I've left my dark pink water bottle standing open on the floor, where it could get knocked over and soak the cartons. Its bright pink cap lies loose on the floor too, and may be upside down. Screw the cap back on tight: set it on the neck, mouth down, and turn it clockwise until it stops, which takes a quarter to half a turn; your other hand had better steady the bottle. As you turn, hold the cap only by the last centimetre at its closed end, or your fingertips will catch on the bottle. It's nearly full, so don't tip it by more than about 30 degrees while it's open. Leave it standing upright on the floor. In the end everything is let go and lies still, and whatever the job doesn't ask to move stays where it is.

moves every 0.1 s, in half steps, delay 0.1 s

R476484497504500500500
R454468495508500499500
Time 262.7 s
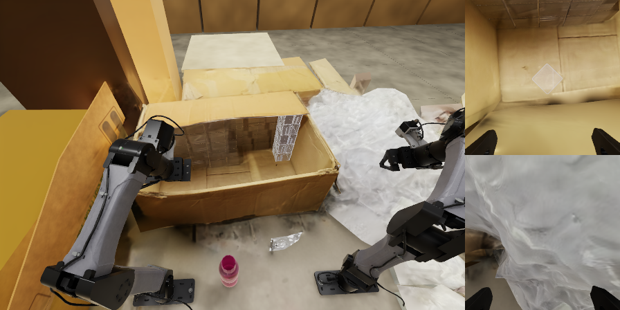C547 R635630361499588547600498505092 L451630349498588547600500504092

R409442482516500500500
R371418470522498500500
R348412451526494503500
R344422440523492509500
R344452436513482511500
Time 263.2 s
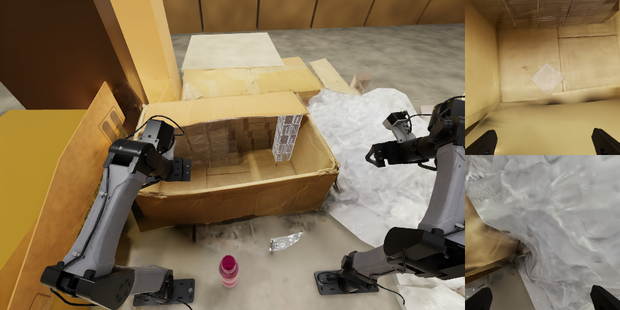C547 R614617359496581559599496512092 L451630349498588547600500504092

R344476438504474515500
R348504433495464511500
R353520425491458507500
R365534411488452501500
R376540402487450494500
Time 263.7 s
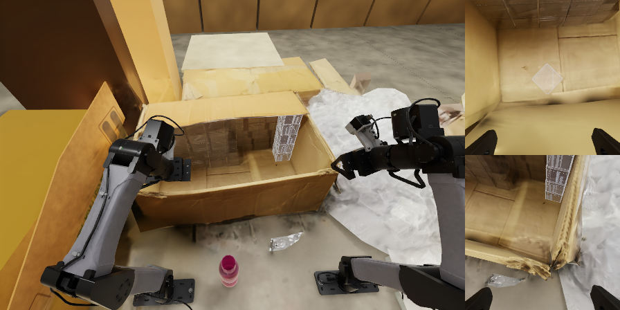C547 R578613347471577557590502543092 L451630349498588547600500504092

R393550394487446489500
R404558389488444485500
R420568385488442481500
R429570381488440479500
R441576381490438477500
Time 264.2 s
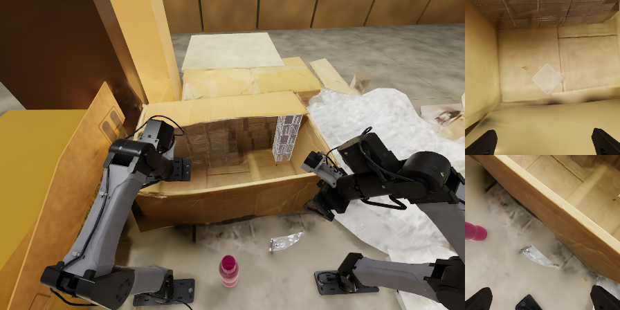C547 R552625323455584530559502581092 L451630349498588547600500504092

R447578379493436475500
R455582382497436475500
R454584384500438478500
R462594385503440476500
R466600386505442476500
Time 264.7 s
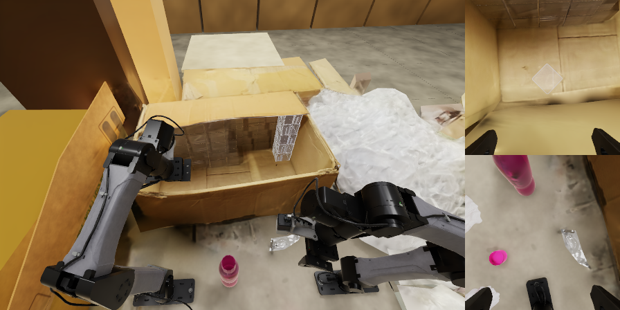C547 R542642294465594501511502599092 L451630349498588547600500504092

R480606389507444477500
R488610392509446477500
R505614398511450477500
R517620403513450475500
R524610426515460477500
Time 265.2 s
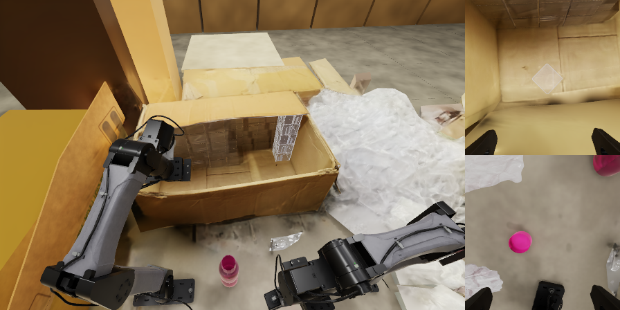C547 R542666269487599493468502595092 L451630349498588547600500504092

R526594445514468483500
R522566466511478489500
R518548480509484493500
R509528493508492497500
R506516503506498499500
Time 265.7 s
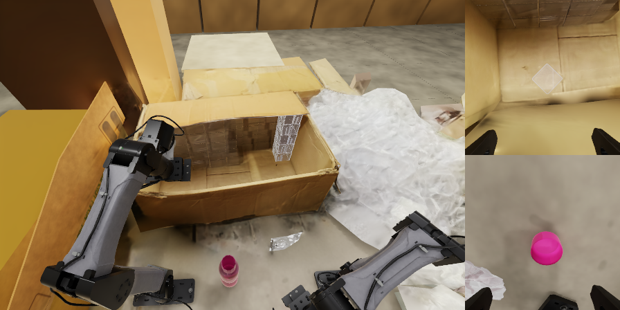C547 R547682258500600497449503586092 L451630349498588547600500504092

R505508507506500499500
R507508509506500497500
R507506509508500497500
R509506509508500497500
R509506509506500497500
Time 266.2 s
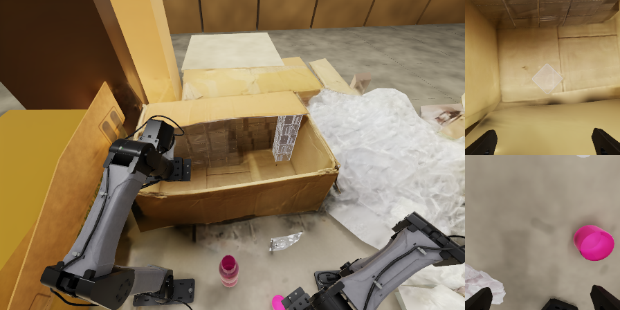C547 R547683258499600497448502586092 L451630349498588547600500504092

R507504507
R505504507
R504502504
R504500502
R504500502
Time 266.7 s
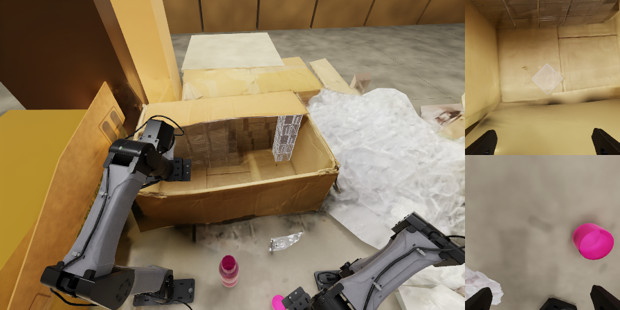C547 R547683259499600499448501586092 L451630349498588547600500504092

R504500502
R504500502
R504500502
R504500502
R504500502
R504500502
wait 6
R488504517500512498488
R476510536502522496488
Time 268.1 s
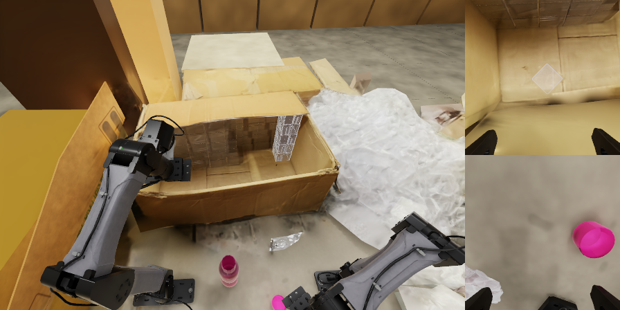C547 R548684259500600500448501586090 L451630349498588547600500504092

R460522554502534496493
R449532565500540496500
R436544551498534504500
R424554534497528512500
R437556509496514516500
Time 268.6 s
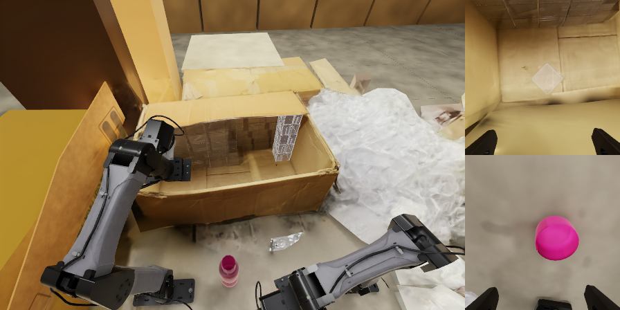C547 R542689270507600501469501595081 L451630349498588547600500504092

R450556498496506516500
R462542496496502516500
R466530496496502514500
R468516496496502514500
R470508497497502512500
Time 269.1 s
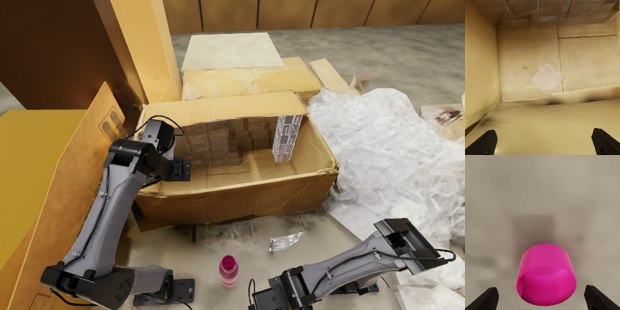C547 R539698271505600501473501596081 L451630349498588547600500504092

R474504497497502510500
R476502497497502510500
R478502498497502508500
R478502498497502508500
R482502498499502506500
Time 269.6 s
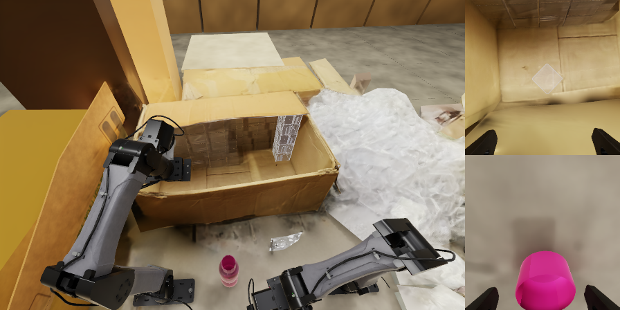C547 R537699271503600500473501596081 L451630349498588547600500504092

R486500498
R492500499
R494498499
R496498500
hold
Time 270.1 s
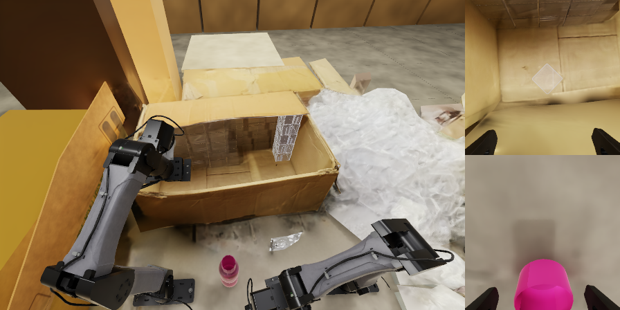C547 R535699271501600500474501596081 L451630349498588547600500504092

hold
R498498500500500502460
R498498500500500502460
R498498500500500502460
R500498500500500500460
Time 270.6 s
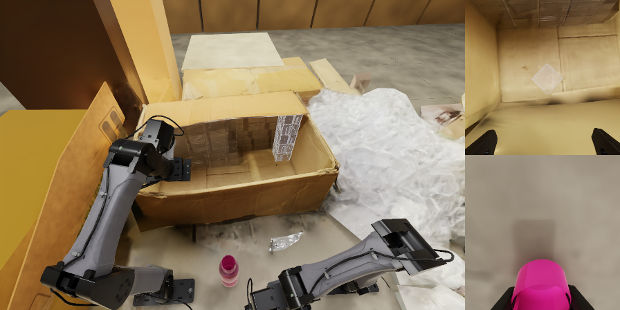C547 R535699271501600500474501596046 L451630349498588547600500504092

R500498500500500500460
R500498500500500500460
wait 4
R500474500500500504490 L511478495508506501500
R500448500 L523454490514510502500
R492400501497502526490 L551420475525520497500
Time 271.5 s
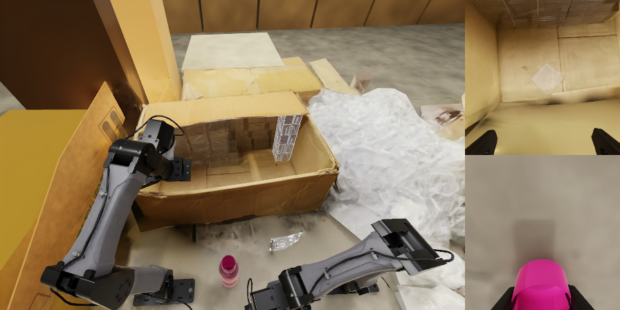C547 R535699271500600500474501596046 L452630349498588547600500503092

R486360500495504544490 L571388462535524492500
R483342508499510564490 L594412450520522466500
R480342514504518573490 L607444443501516440500
R480356520508524577490 L615468440478516423500
R475360521507528579490 L631470440467520412500
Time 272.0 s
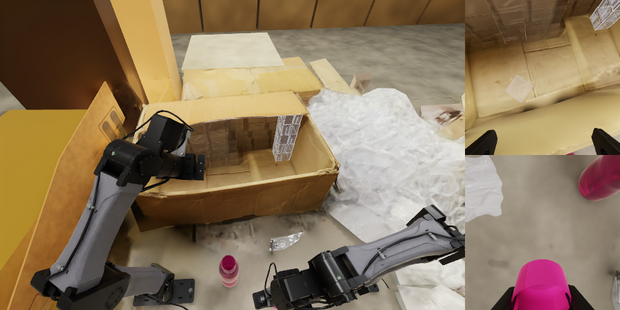C547 R531673272465594499481494598046 L469617345520580556598485487092

R459364524509528585490 L642456433462526405500
R441364522508524593490 L647442430460530403500
R428370516505522599490 L645442411456538407500
R422376512503520601490 L640440395456546409500
R429374508502520605490 L619456366457554417500
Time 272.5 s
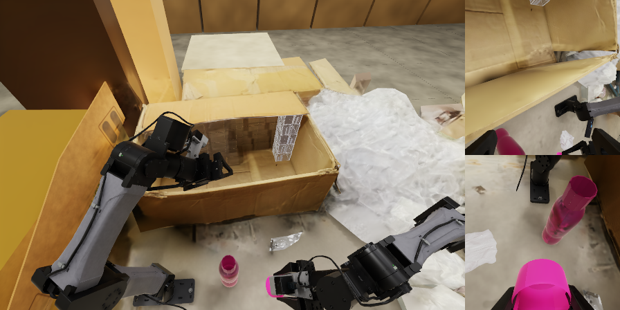C547 R525651276425565510499484599046 L493614333564571530576436486092

R437362507500520609490 L601464350458558421500
R462358518500524613490 L572484339462562429500
R483354528495528616490 L550494339465562436500
R510368537494530606490 L529498362474556445500
R531378544491530596490 L515494383481550454500
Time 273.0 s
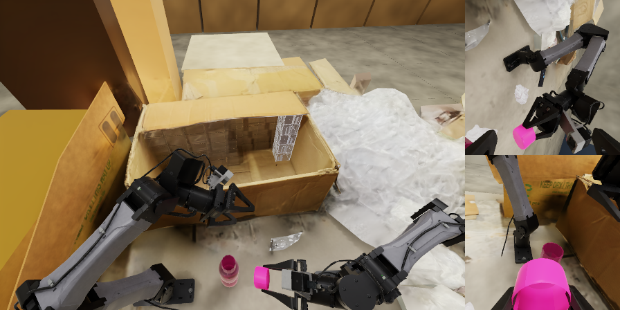C547 R517638278404517522519484597046 L508621306589544486544410492092

R544394543489528579490 L507482416490538463500
R548408541489522565490 L501478436495530469500
R539424528489514547490 L501472458499520476500
R528446517493508531490 L499472472502514482500
R521460508496502522490 L498472480504512486500
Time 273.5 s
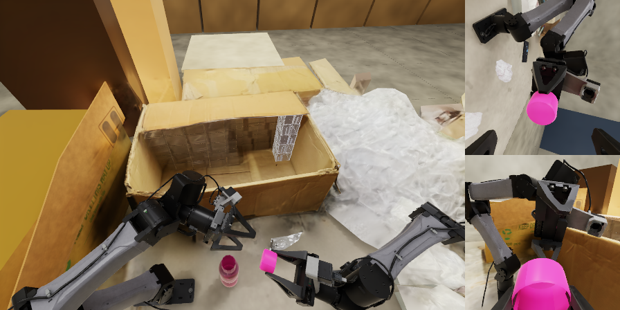C547 R521628285408485535536495593046 L509624293590529468529404495092

R516474502496500516490 L498476484503510488500
R512482497499498512490 L496478483503508490500
R510486497499498510490 L498480486503508490500
R508490497499498506490 L497482488503506492500
R506492499 L497486490503504494500
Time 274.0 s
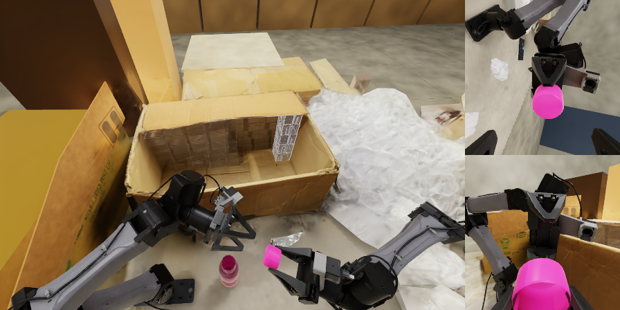C547 R522624285409479537538498593046 L509622292590526466526404494092

R504494498 L497492494
L498496498
R498504498
R498504500
R498504500
R498504500
R498504500
R498504500
R498504500
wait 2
L516506498500500502482
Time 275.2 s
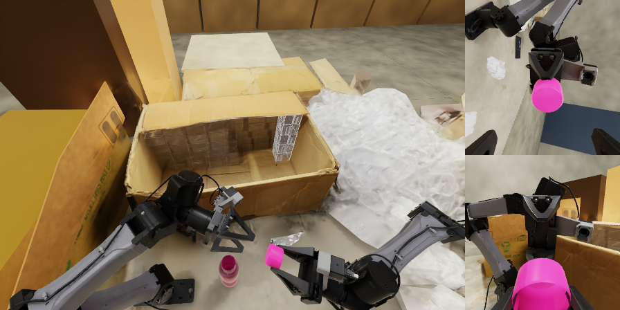C547 R523623285410478536537500593046 L509621291590524464523403493092

L533510494502500502482
L554514486502500502490
L568520489
L565520497500490502500
L556516504500486500500
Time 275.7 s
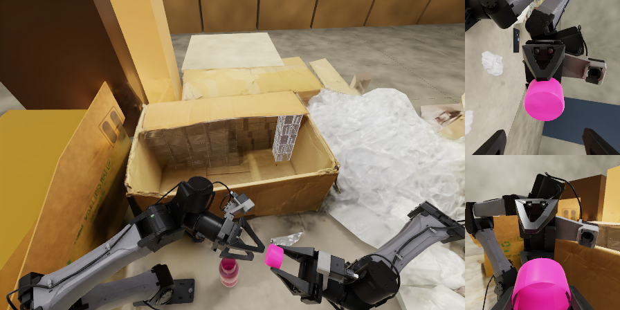C547 R523623285410478536537500593046 L516621285588525459523403491075

L539508512500486498500
L529506513500488498500
L520508516500488500500
L515512514500492500500
L511514511500492502500
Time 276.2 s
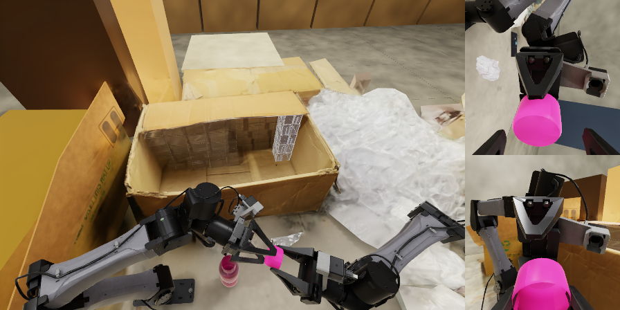C547 R523623285409478536537499593046 L521621284589524462523403492075

L509516511502494502500
L509514511502494502500
L509514511
L507512509
L506510505
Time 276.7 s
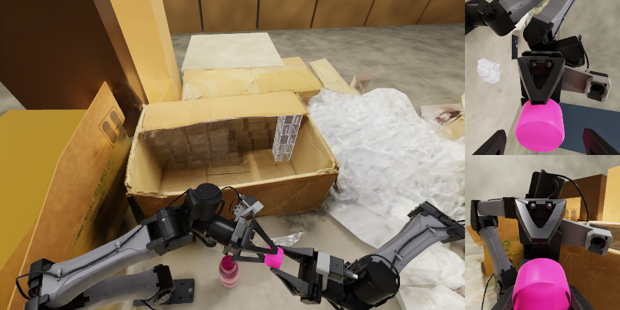C547 R523623285409478536537499593046 L522622285590524464523403492075

L502504502
hold
hold
hold
L500500500500500500460
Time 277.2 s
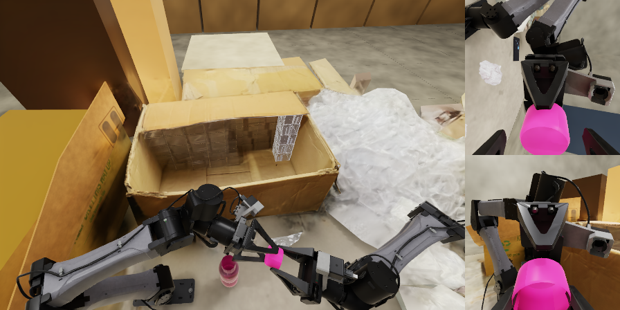C547 R523623285409478536537499593046 L522623286590525465524403492075

L500500500500500500460
L500500500500500500460
L500500500500500500460
L500500500500500500460
L500500500500500500460
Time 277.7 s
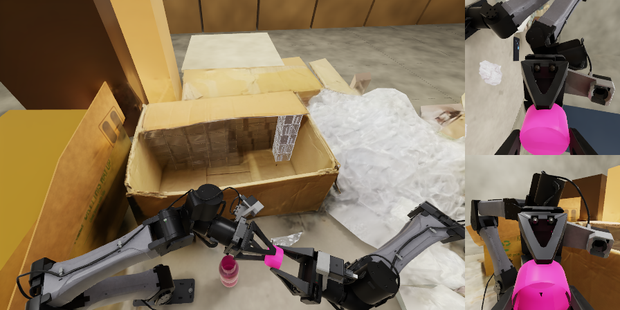C547 R523623285409478536537499593046 L522623286590525465524403492046

hold
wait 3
R500500500500500502540
R500500500500500502540
R502498500500500502540
R504496502500500502509
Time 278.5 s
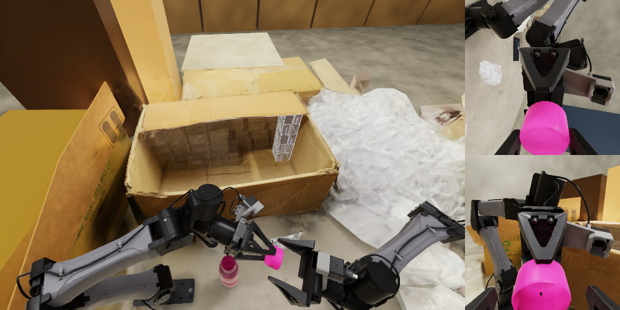C547 R523623285409478536537499593086 L522623286590525465524403492046

R502496502
hold
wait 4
R515516492498498498500 L483492510503494510490
R528532485499496494500 L467486523506486521490
R527568497490512483500 L434496519501476546490
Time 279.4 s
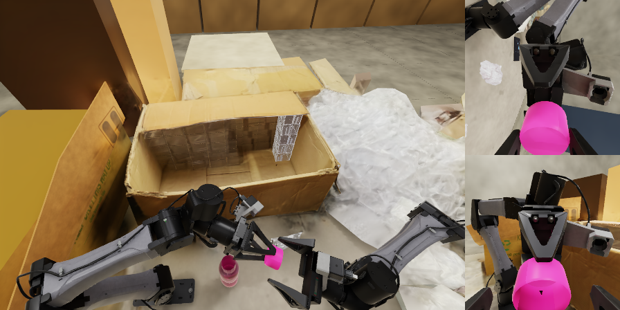C547 R524625284409479535536499593091 L522623286590526465525404492046

R520590516483532472500 L404514510497466568490
R491612513480542464500 L383556481488466587490
R464634498483542458500 L370592457483466601490
R444634478484536460500 L359608442488466605490
R439612467481532472500 L347600443496460606490
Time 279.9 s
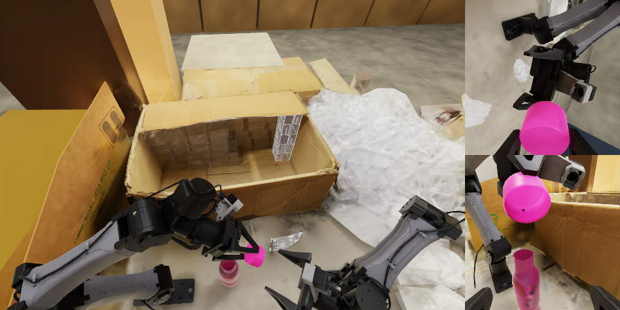C547 R523644283413499549549498587091 L509625285579557479558419499046

R447584466479526486500 L357576466510454588490
R459570471483522492500 L368556491525446569490
R476550481488516497500 L402534517529446543490
R483536486492512497500 L428514532527448525490
R493516493496510500500 L451500545521454512490
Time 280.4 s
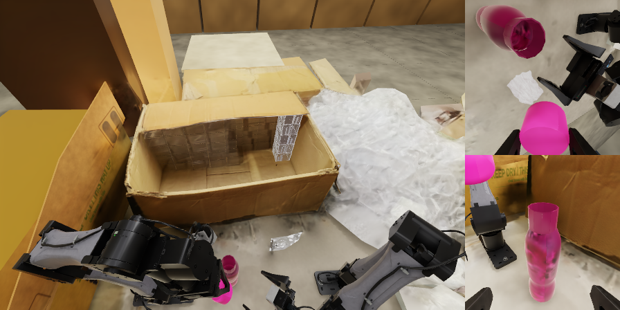C547 R512663277420515558558498581091 L492636271550586492586450502046

R496502496498508500500 L461496542515464508490
R500496500502508500500 L466496534509476507490
R500494500504506498500 L469496527507484507490
R500492500506506499500 L469496523505490507490
R500494500506506499500 L470496521505492507490
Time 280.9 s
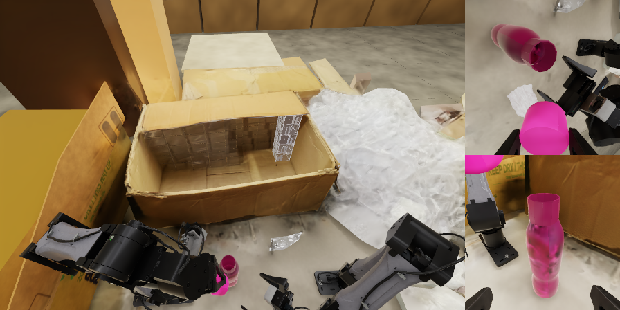C547 R511665276421517559560502580091 L490636275550587505586450512046

R500496500506504499500 L472498517505494507490
L477502511503498506490
L483504506503498506490
L490504503
L496502500
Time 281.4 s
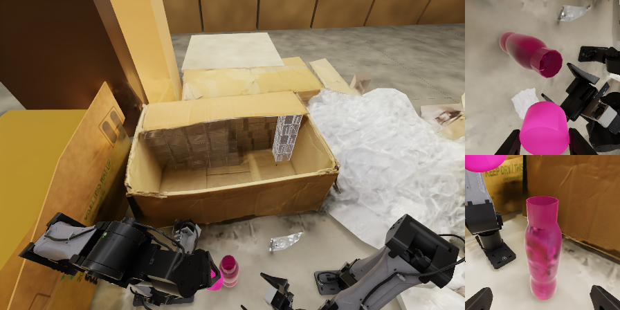C547 R512664276422516561562500579091 L487636277548588508586452514046

hold
hold
hold
hold
hold
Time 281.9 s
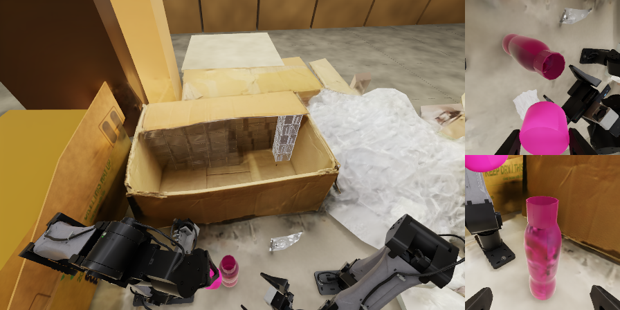C547 R512664276422516561562499579092 L486636277547588509587452514046

hold
hold
R471510509502508504500
R441520520505514509500
R424538554508524515500
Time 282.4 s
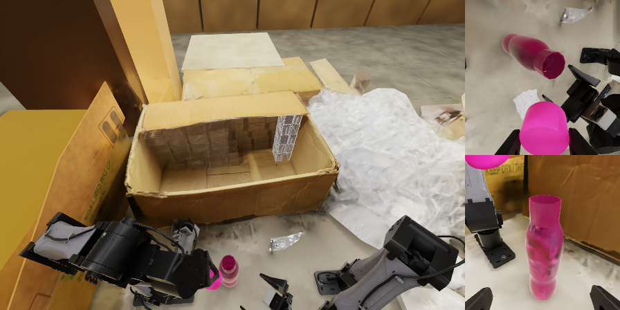C547 R510666276423515562562496578092 L486636277547588509587452514046

R420540586508532523500
R429524581501522528500
R437508563497508530500
R450486535493496529500
R458482519493488525500
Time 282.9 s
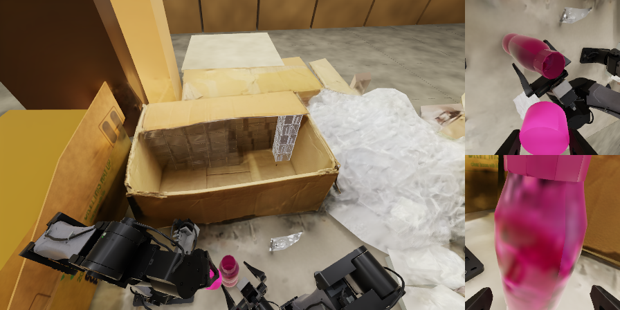C547 R498680290435508575575490566092 L486636277547588509587452514046

R471484507494488519500
R478486502494488513500
R484488500495490510500
R486492500497492508500
R488492503497492508500
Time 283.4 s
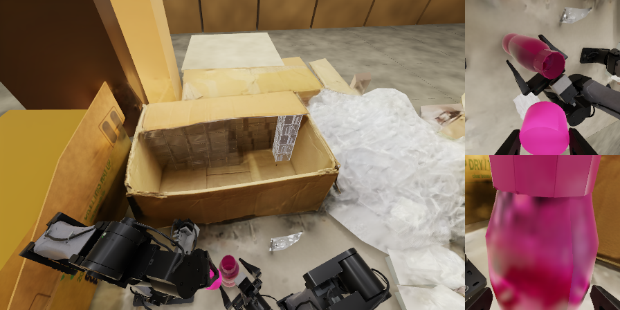C547 R495678291433505574574496567092 L486636277547588509587452514046

R490492503497492508500
R492496503497494506500
R496500502
hold
R500504500
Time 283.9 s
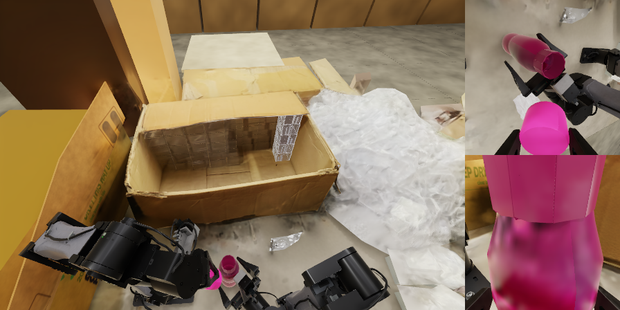C547 R493677291431503572572500569092 L486636277547588509587452514046

R502506500
R504506502
R504504502
R504502502
R504502502
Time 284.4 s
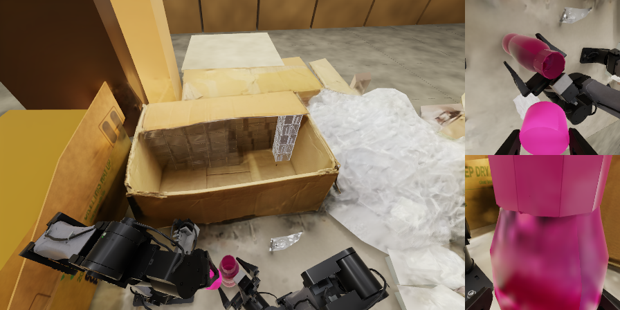C547 R493677291431503572572500569092 L486636277547588509587452514046

R504502502
R504502502
R510502503500500498460
R514502504500500498460
R512500503500500498460
R508498503500500500460
R508498501500502498460
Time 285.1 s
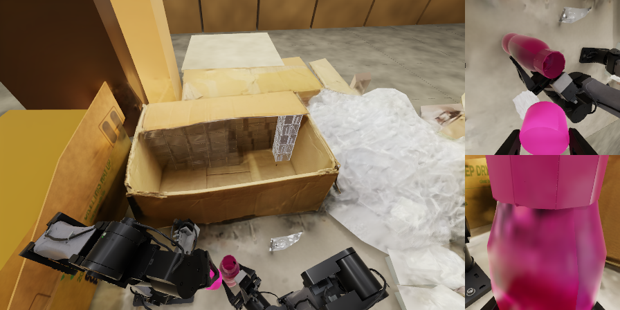C547 R493678291430503571571499570060 L486636277547588509587452514046

R506498501500502498460
R506498501
R506498503
R506498503
R506498501
R506498501
R504498500
hold
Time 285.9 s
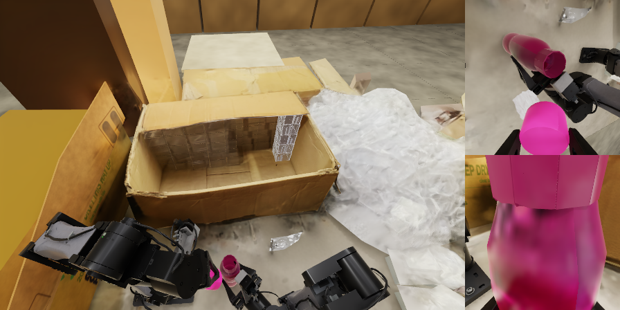C547 R494678292430504571571499570059 L486636277547588509587452514046

hold
hold
hold
hold
hold
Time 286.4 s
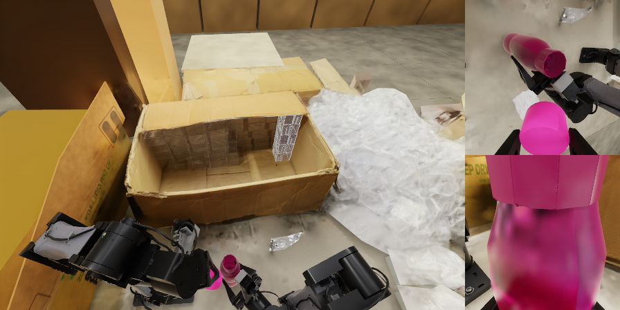C547 R494678292430504571571499570059 L486636277547588509587452514046

hold
hold
hold
hold
R492500499501498494490 L500504500498498502490
R488502499503498488490 L502510500495496506490
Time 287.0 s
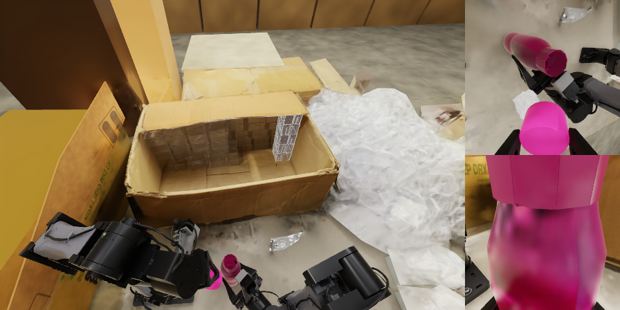C547 R494678292431504572572499569059 L486636277547588509587452514046

R477504493505498476490 L502518500493490511490
R465508490506498468490 L502526496490486515490
R461510490506498464490 L502530496488486519490
R463514492504498466490 L499530494488486519490
R470516495501496474490 L494528495490488517490
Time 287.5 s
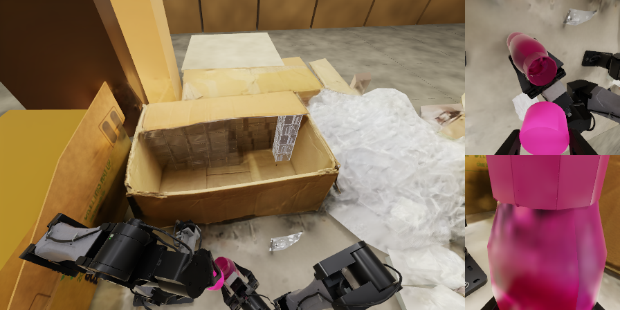C547 R491677291433511573571485568059 L487637277543590509587456520046

R476518495500496480490 L490524495491492513490
R482518498497496488490 L490522497492494513490
R486516496497496492490 L488520497495496511490
R486516498497496494490 L488520497497498512490
R488516499496496496490 L488520497497498512490
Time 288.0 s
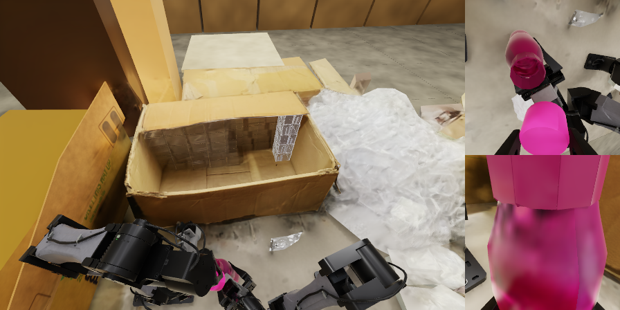C547 R489677291434515574570478567059 L488638277542591508587458525046

R488516497496496496490 L488520499497498512490
R488514497496496496490 L488520499497500512490
R490514497496496498490 L490516499499500510490
R492514497496496498490 L490510499499500508490
R494514497 L492504499
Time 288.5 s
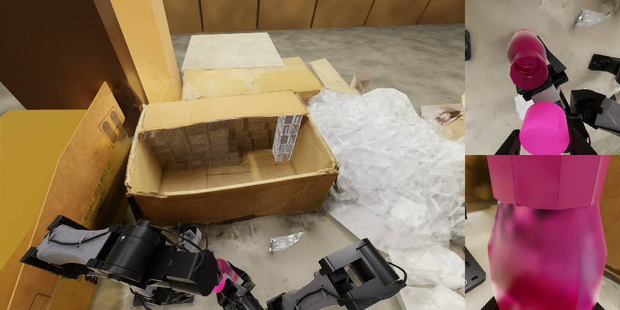C547 R488677291435516574571477567059 L488640276539592507588461526046

R494512497 L494502501
R494512495498494498490 L494502501
R496512496498494498490
R497512494498494498490
R497512494500494496490
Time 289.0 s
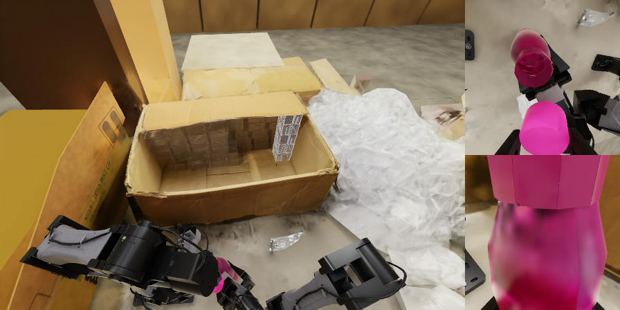C547 R488677291435516574571478567059 L487641276537593506589463526046

R497512494
R497512494
R497512494
R499512494500494496490 L482502538506510499490
R499512494500496496490 L461504576512522499490
R499512494 L466510573510524505490
R499512494 L480508538505532507490
R497512494 L504516498501536512490
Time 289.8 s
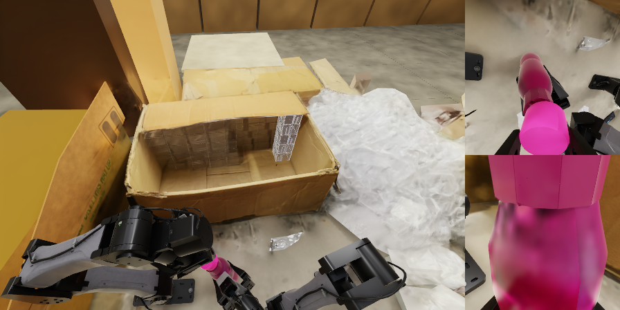C547 R488677291435516574571478567059 L482642289535593511588464529046

R499512494 L513522493496526516490
R499512494 L515528496496518518490
R499510494 L514530498496512516490
R499510494 L514532500499508512490
R499510494 L514536504501506508490
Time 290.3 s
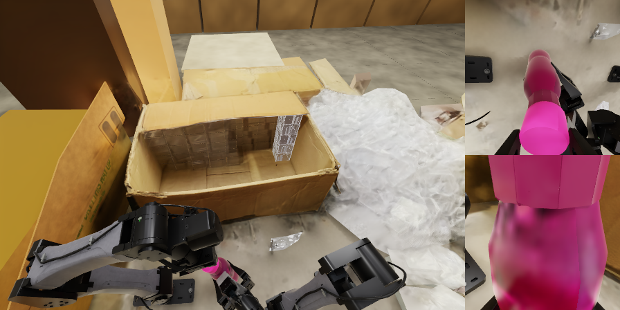C547 R488677291435516574571478567059 L483646288526597504595474519046

R499510494 L512534503504516504490
R499510494 L512530503508524501490
R499510494 L510520503516560502490
R499510494 L510520503524592505490
R499510494 L508518505521580506490
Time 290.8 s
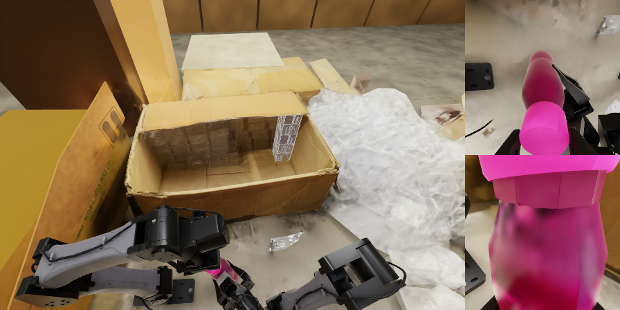C547 R488677291435516574571478567059 L485651288524597504597476506046

R498510496 L506516503515556506490
R499510494 L504518502510530505490
R499510494 L504518502506518505490
R498510496 L504516502504512504490
R499510494 L504516502504510504490
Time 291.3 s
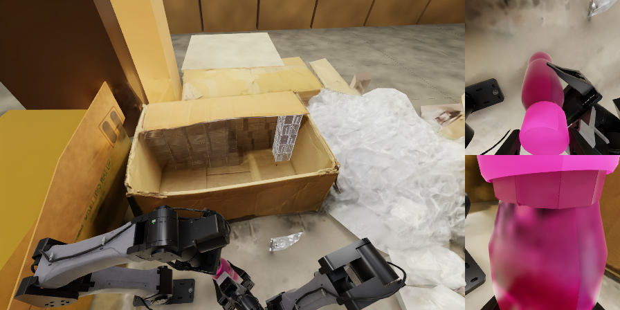C547 R488677291435516574571478567059 L485651288524597504595477480046

R499510494 L504516502504510504490
R499510494 L504516502504508504490
R498510496 L504516502504508504490
R499510494 L504516502504508504490
R499510494 L504516504504506504490
R498510496 L504516504504506504490
R499510494 L504516504504506504490
R499510494 L504516502511544505490
R499510494 L504516502521580508490
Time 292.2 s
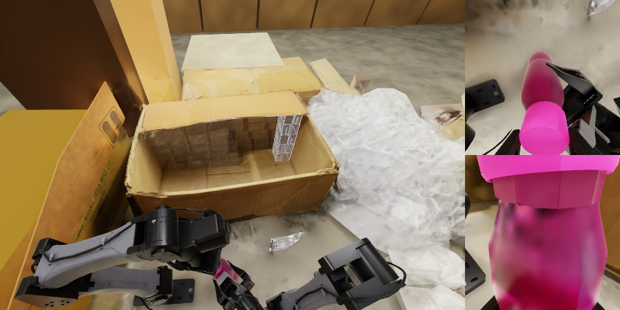C547 R488677291435516574571478567059 L485651288524597504595477477046

R499510494 L504516502529610509490
R499510494 L506516503533626510490
R498510496 L504516502535632510490
R498510496 L504516500537636510490
R498510496 L504514500537638510490
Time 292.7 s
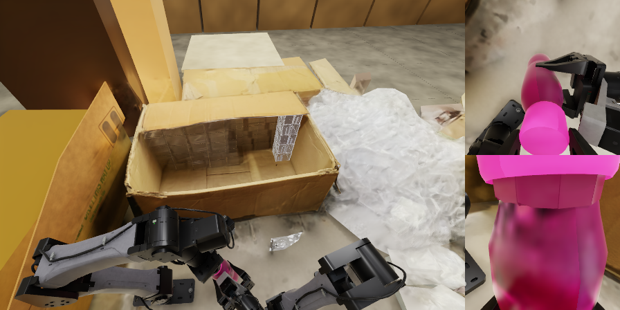C547 R488677291435516574571478567059 L485652288524597504564487424046

R499510494 L504510502537638508490
R499510494 L504508502537638508490
R499510494 L504508502539638508490
R499510494 L504508502539638508490
R499510494 L504508502539640508490
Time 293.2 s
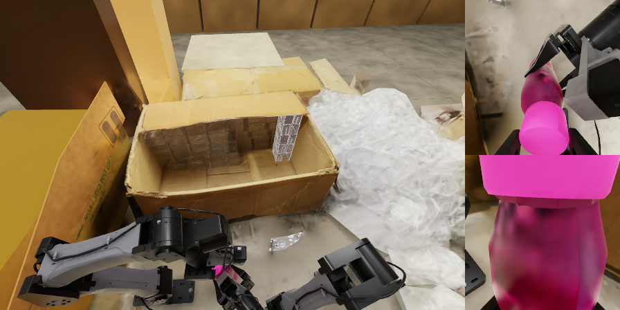C547 R488677291435516574571479567059 L485652288524597504492506401046

R499510494 L504508504539640508490
R499510494 L504508504539640508490
R499510494 L504508504535624508490
R499510494500496496490 L504506504532610506490
R499510494500496496490 L504506504524578505490
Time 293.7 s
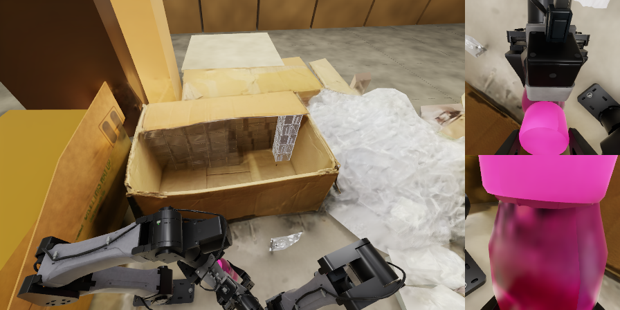C547 R488677291435516574571479567060 L485652288525597503427521434046

R499510494500496496490 L504506504518552504490
R501510494500496496490 L506506505514534504490
R501510494500496496490 L504506504512530503490
R499510494500496496490 L504506504512530503490
R499510494500496496490 L504506504512528503490
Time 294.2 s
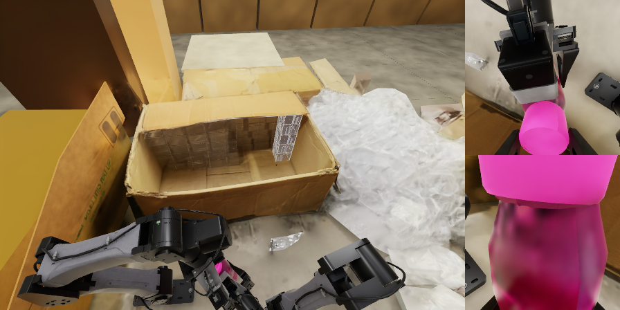C547 R488677291435516574571479567060 L485652288525597503418523447046

R499510494500496496490 L504504504512528501490
R501510494500494496490 L504504504512528501490
R499510494500494496490 L502504504512526501490
R499510494500494496490 L500506504510524503490
R499510494500494496490 L500504504510522503490
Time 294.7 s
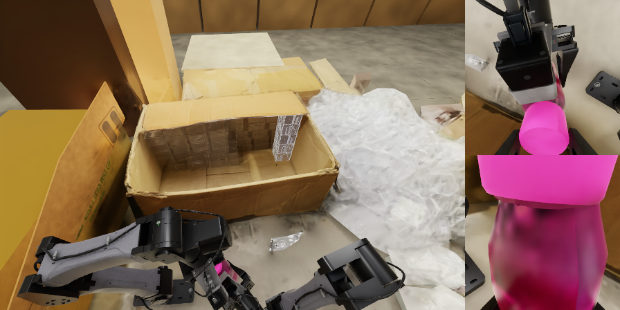C547 R488677292435516575572479566060 L485652288525597503417523450046

R499512494498494496490 L500504504508520503490
R499512494498494496490 L502504504506514503490
R499510494498494496490 L502504504504508500490
R499510492498494498490 L502504504
R499510492498494498490 L502504504
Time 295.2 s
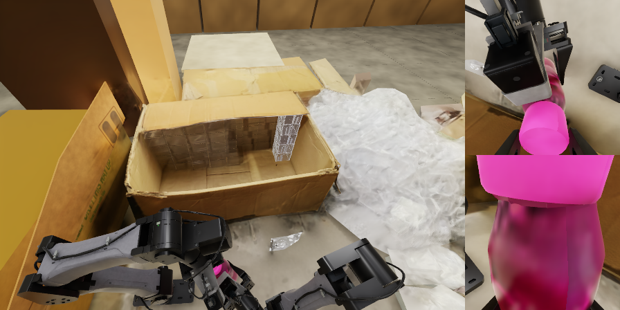C547 R488677292436516575572478566058 L485652288525597504412524458046

R499510492498494498490 L504504504
R499510492498494498490 L502504504506518501490
R497510492498494498490 L502504502510536501490
R497510492498494498490 L502504502512544501490
R497510492498492498490 L504504502512546501490
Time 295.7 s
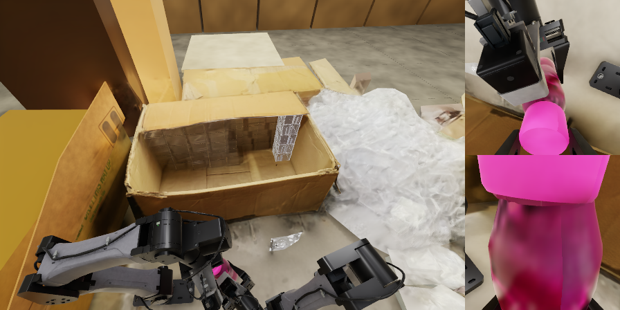C547 R488677292436516575572478566058 L485652288524597504410524464046

R497510492496492498490 L504504502510536501490
R495512491496492498490 L504504500506528501490
R495512491496490496490 L504504500506524501490
R495510489496490498490 L504504500506524501490
R495510489496490498490 L504504500504522500490
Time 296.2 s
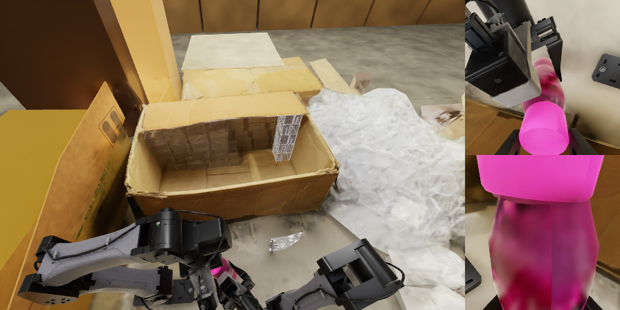C547 R489677292437515576573478565057 L485653289524597505407525473046

R495510491496490498490 L504504500504522500490
R495510491496492498490 L504504500504520500490
R495510491496492498490 L504504500504518500490
R495510491496492498490 L504504500504516500490
R495510491498492498490 L504504500504516500490
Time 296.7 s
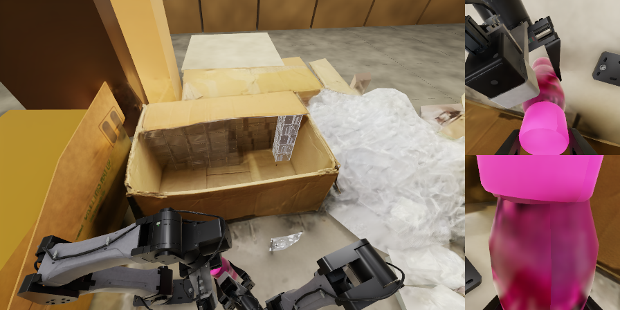C547 R489677292437515576573478565056 L485653289524597505406525476046

R495510491498492498490 L504504500504516500490
R495508491496492498490 L504504500502514500490
R495510491498492496490 L504502500502514500490
R495510491498492498490 L504502500502510500514
R495508491498492498490 L504500500500504500513
R495508491498492498490 L504498500500502500511
R501510494498496496490 L502488498494488495500
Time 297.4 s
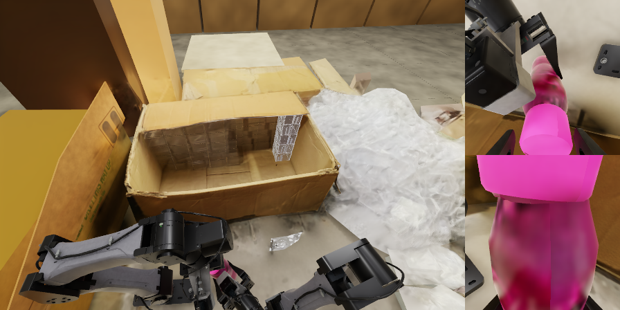C547 R488677292435516574571479567056 L485654290521597507404522485057

R504510496 L499474494491482493500
R506510499 L497464492489480491500
R508510499 L497446490490478483500
R508510499 L495428489490476477500
R518508502500500504490 L491428489491476471500
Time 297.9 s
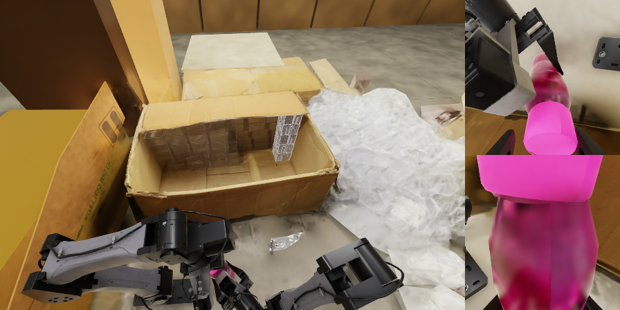C547 R487677292434516573570480568056 L485652290520598508403521489058

R528508505498500514490 L489434489492476467500
R537506510497502526490 L489448489489476473500
R543502511496504532490 L493462489488476481500
R539500512499506528490 L499470490485476486500
R537498512502510522490 L499472490485476488500
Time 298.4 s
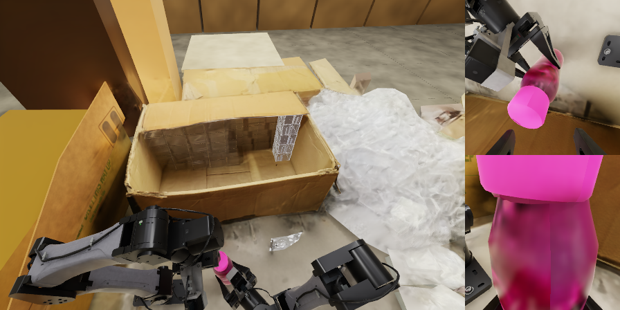C547 R491678293429510570570495572056 L483647290529595510405530490058

R527498509505510513490 L499472490485476488500
R523496511505514507490 L499472490485476488500
R523496513502516504490 L497480490485478490500
R523498515502518502490 L495490489485478492500
R523498515500520502490 L495494491489482495500
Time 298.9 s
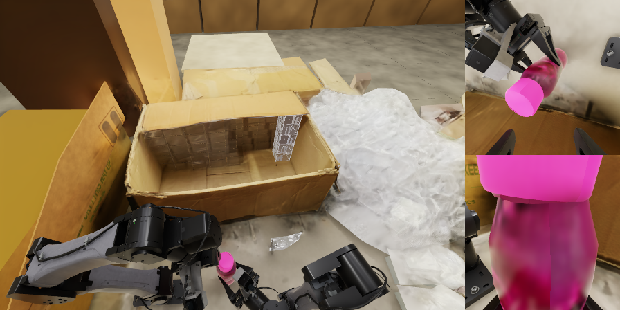C547 R492678292425504567567499575056 L484644289532594509406533488058

R523498515500520502490 L498496496490484495500
R523498515500520500490 L500498498494488497500
R523498515500520502490 L502498500496492498500
R523498515500520502490
R523498515500520502490
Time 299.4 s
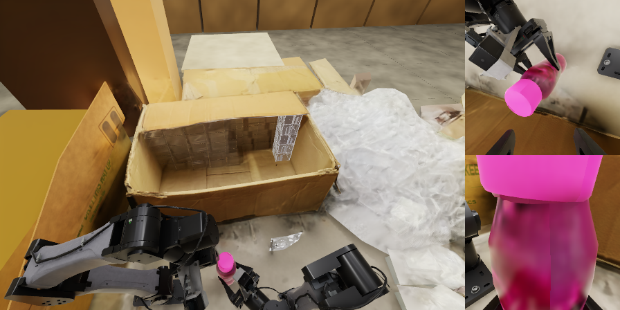C547 R492678292425504566566499575056 L483643288534594507408534480058

R522498517500520502490
R522498517500520502490
R522498517500520502490
R520498516500520502490
R520498516500520502490
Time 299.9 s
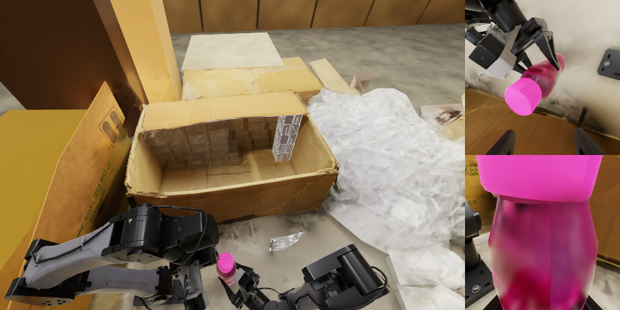C547 R492678292425504566566499575056 L483643288534594507408534479058

R520498518500520502490
R518498518500518500490
R518498518500518500490
R516498518502518500490
R516498518502518500490
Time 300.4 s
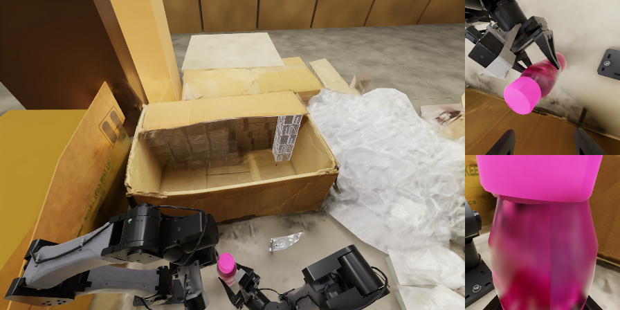C547 R492678291426504567567500574056 L483643288534594507408534479058

R516498518502518500490
R514498518502516500490
R514498518502514500490
R514498518502514500490
R503498510502506500490
R494498503502498500490
R494498503
R496498504
R496498504
R496498504
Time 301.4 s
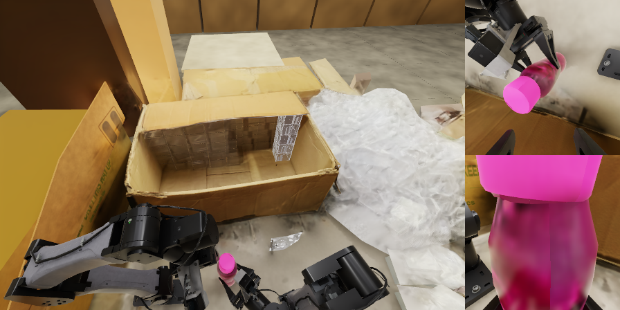C547 R493678291426504568568500574056 L483643288534594507408534479058

R496498504
R496498504
R496498504
R496498504
R496498504
R495498506
R496498504
R496498504
R496498504
R498498502500500500537 L500502500500500502534
R500498500500500500537 L500502500500500500534
R500496500500500500530 L500500500500500500519
R501476506499504508500
R515464496497504510500
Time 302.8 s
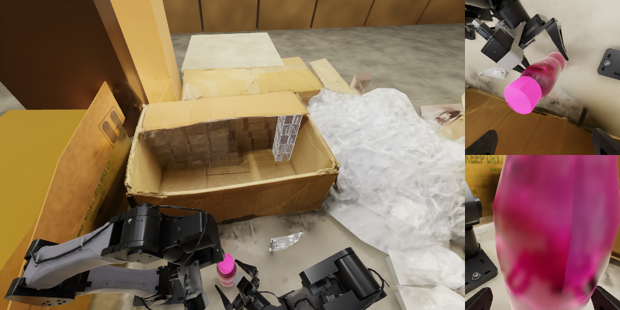C547 R492682290425508566566496575091 L483643288534594507408534479091

R530456483497504510500
R554432466490502501500
R569398459480504498500
R567378475476512497500
R561396493479516490500
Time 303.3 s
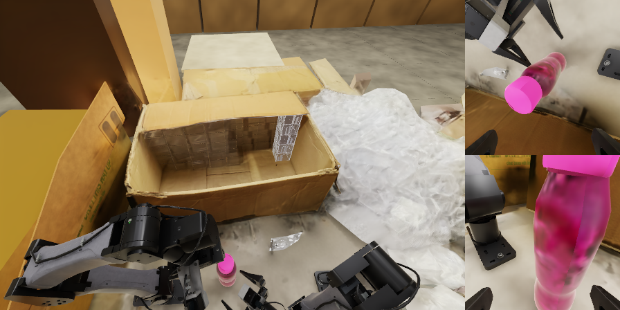C547 R498677280420516558558498581091 L483643288534594507408534479091

R541446515493520487500
R529472525501518488500
R523476531506518497500
R511458523503516508500
R502442518500514518500
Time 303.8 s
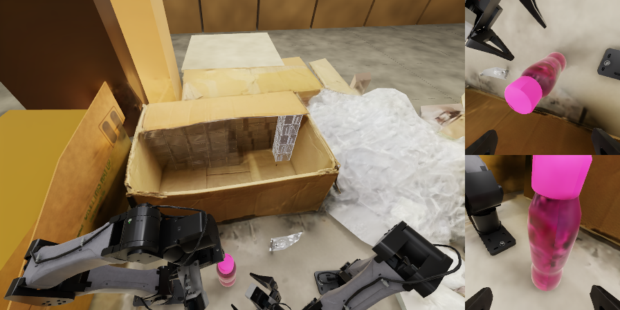C547 R505674278424530558560494580092 L483643288534594507408534479091

R496436516500512522500
R494436513500512522500
R495446511500510518500
R495466510501508512500
R497484508501504506500
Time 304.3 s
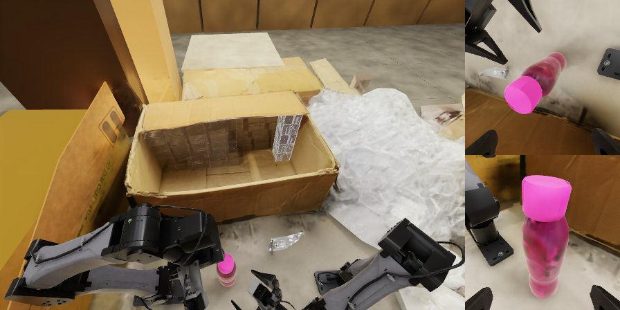C547 R505668279425525561563499578092 L483643288534594507408534479091

R498496504
hold
hold
R502504500
R502506500
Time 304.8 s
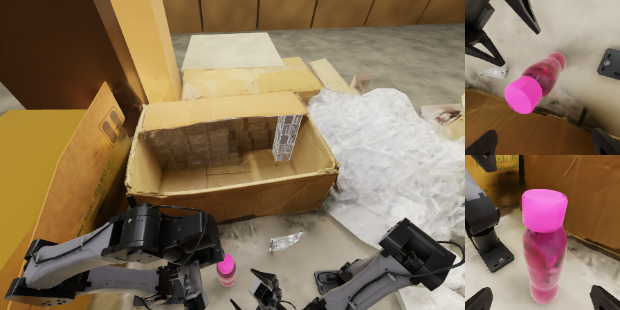C547 R505666279425523562564500577092 L483643288534594507408534479091

R502506500
R502506500
R502506500
R502506500
R502506500
R502506500
R502506500
R502506500
R502506500
R502506500
R502506500
R502504500
R502504500
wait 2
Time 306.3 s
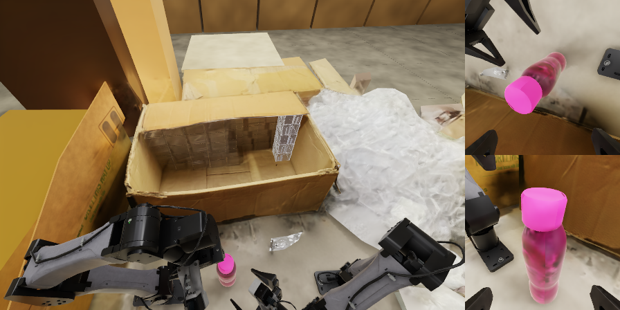C547 R505666279425523562564499577092 L483643288534594507408534479091

done
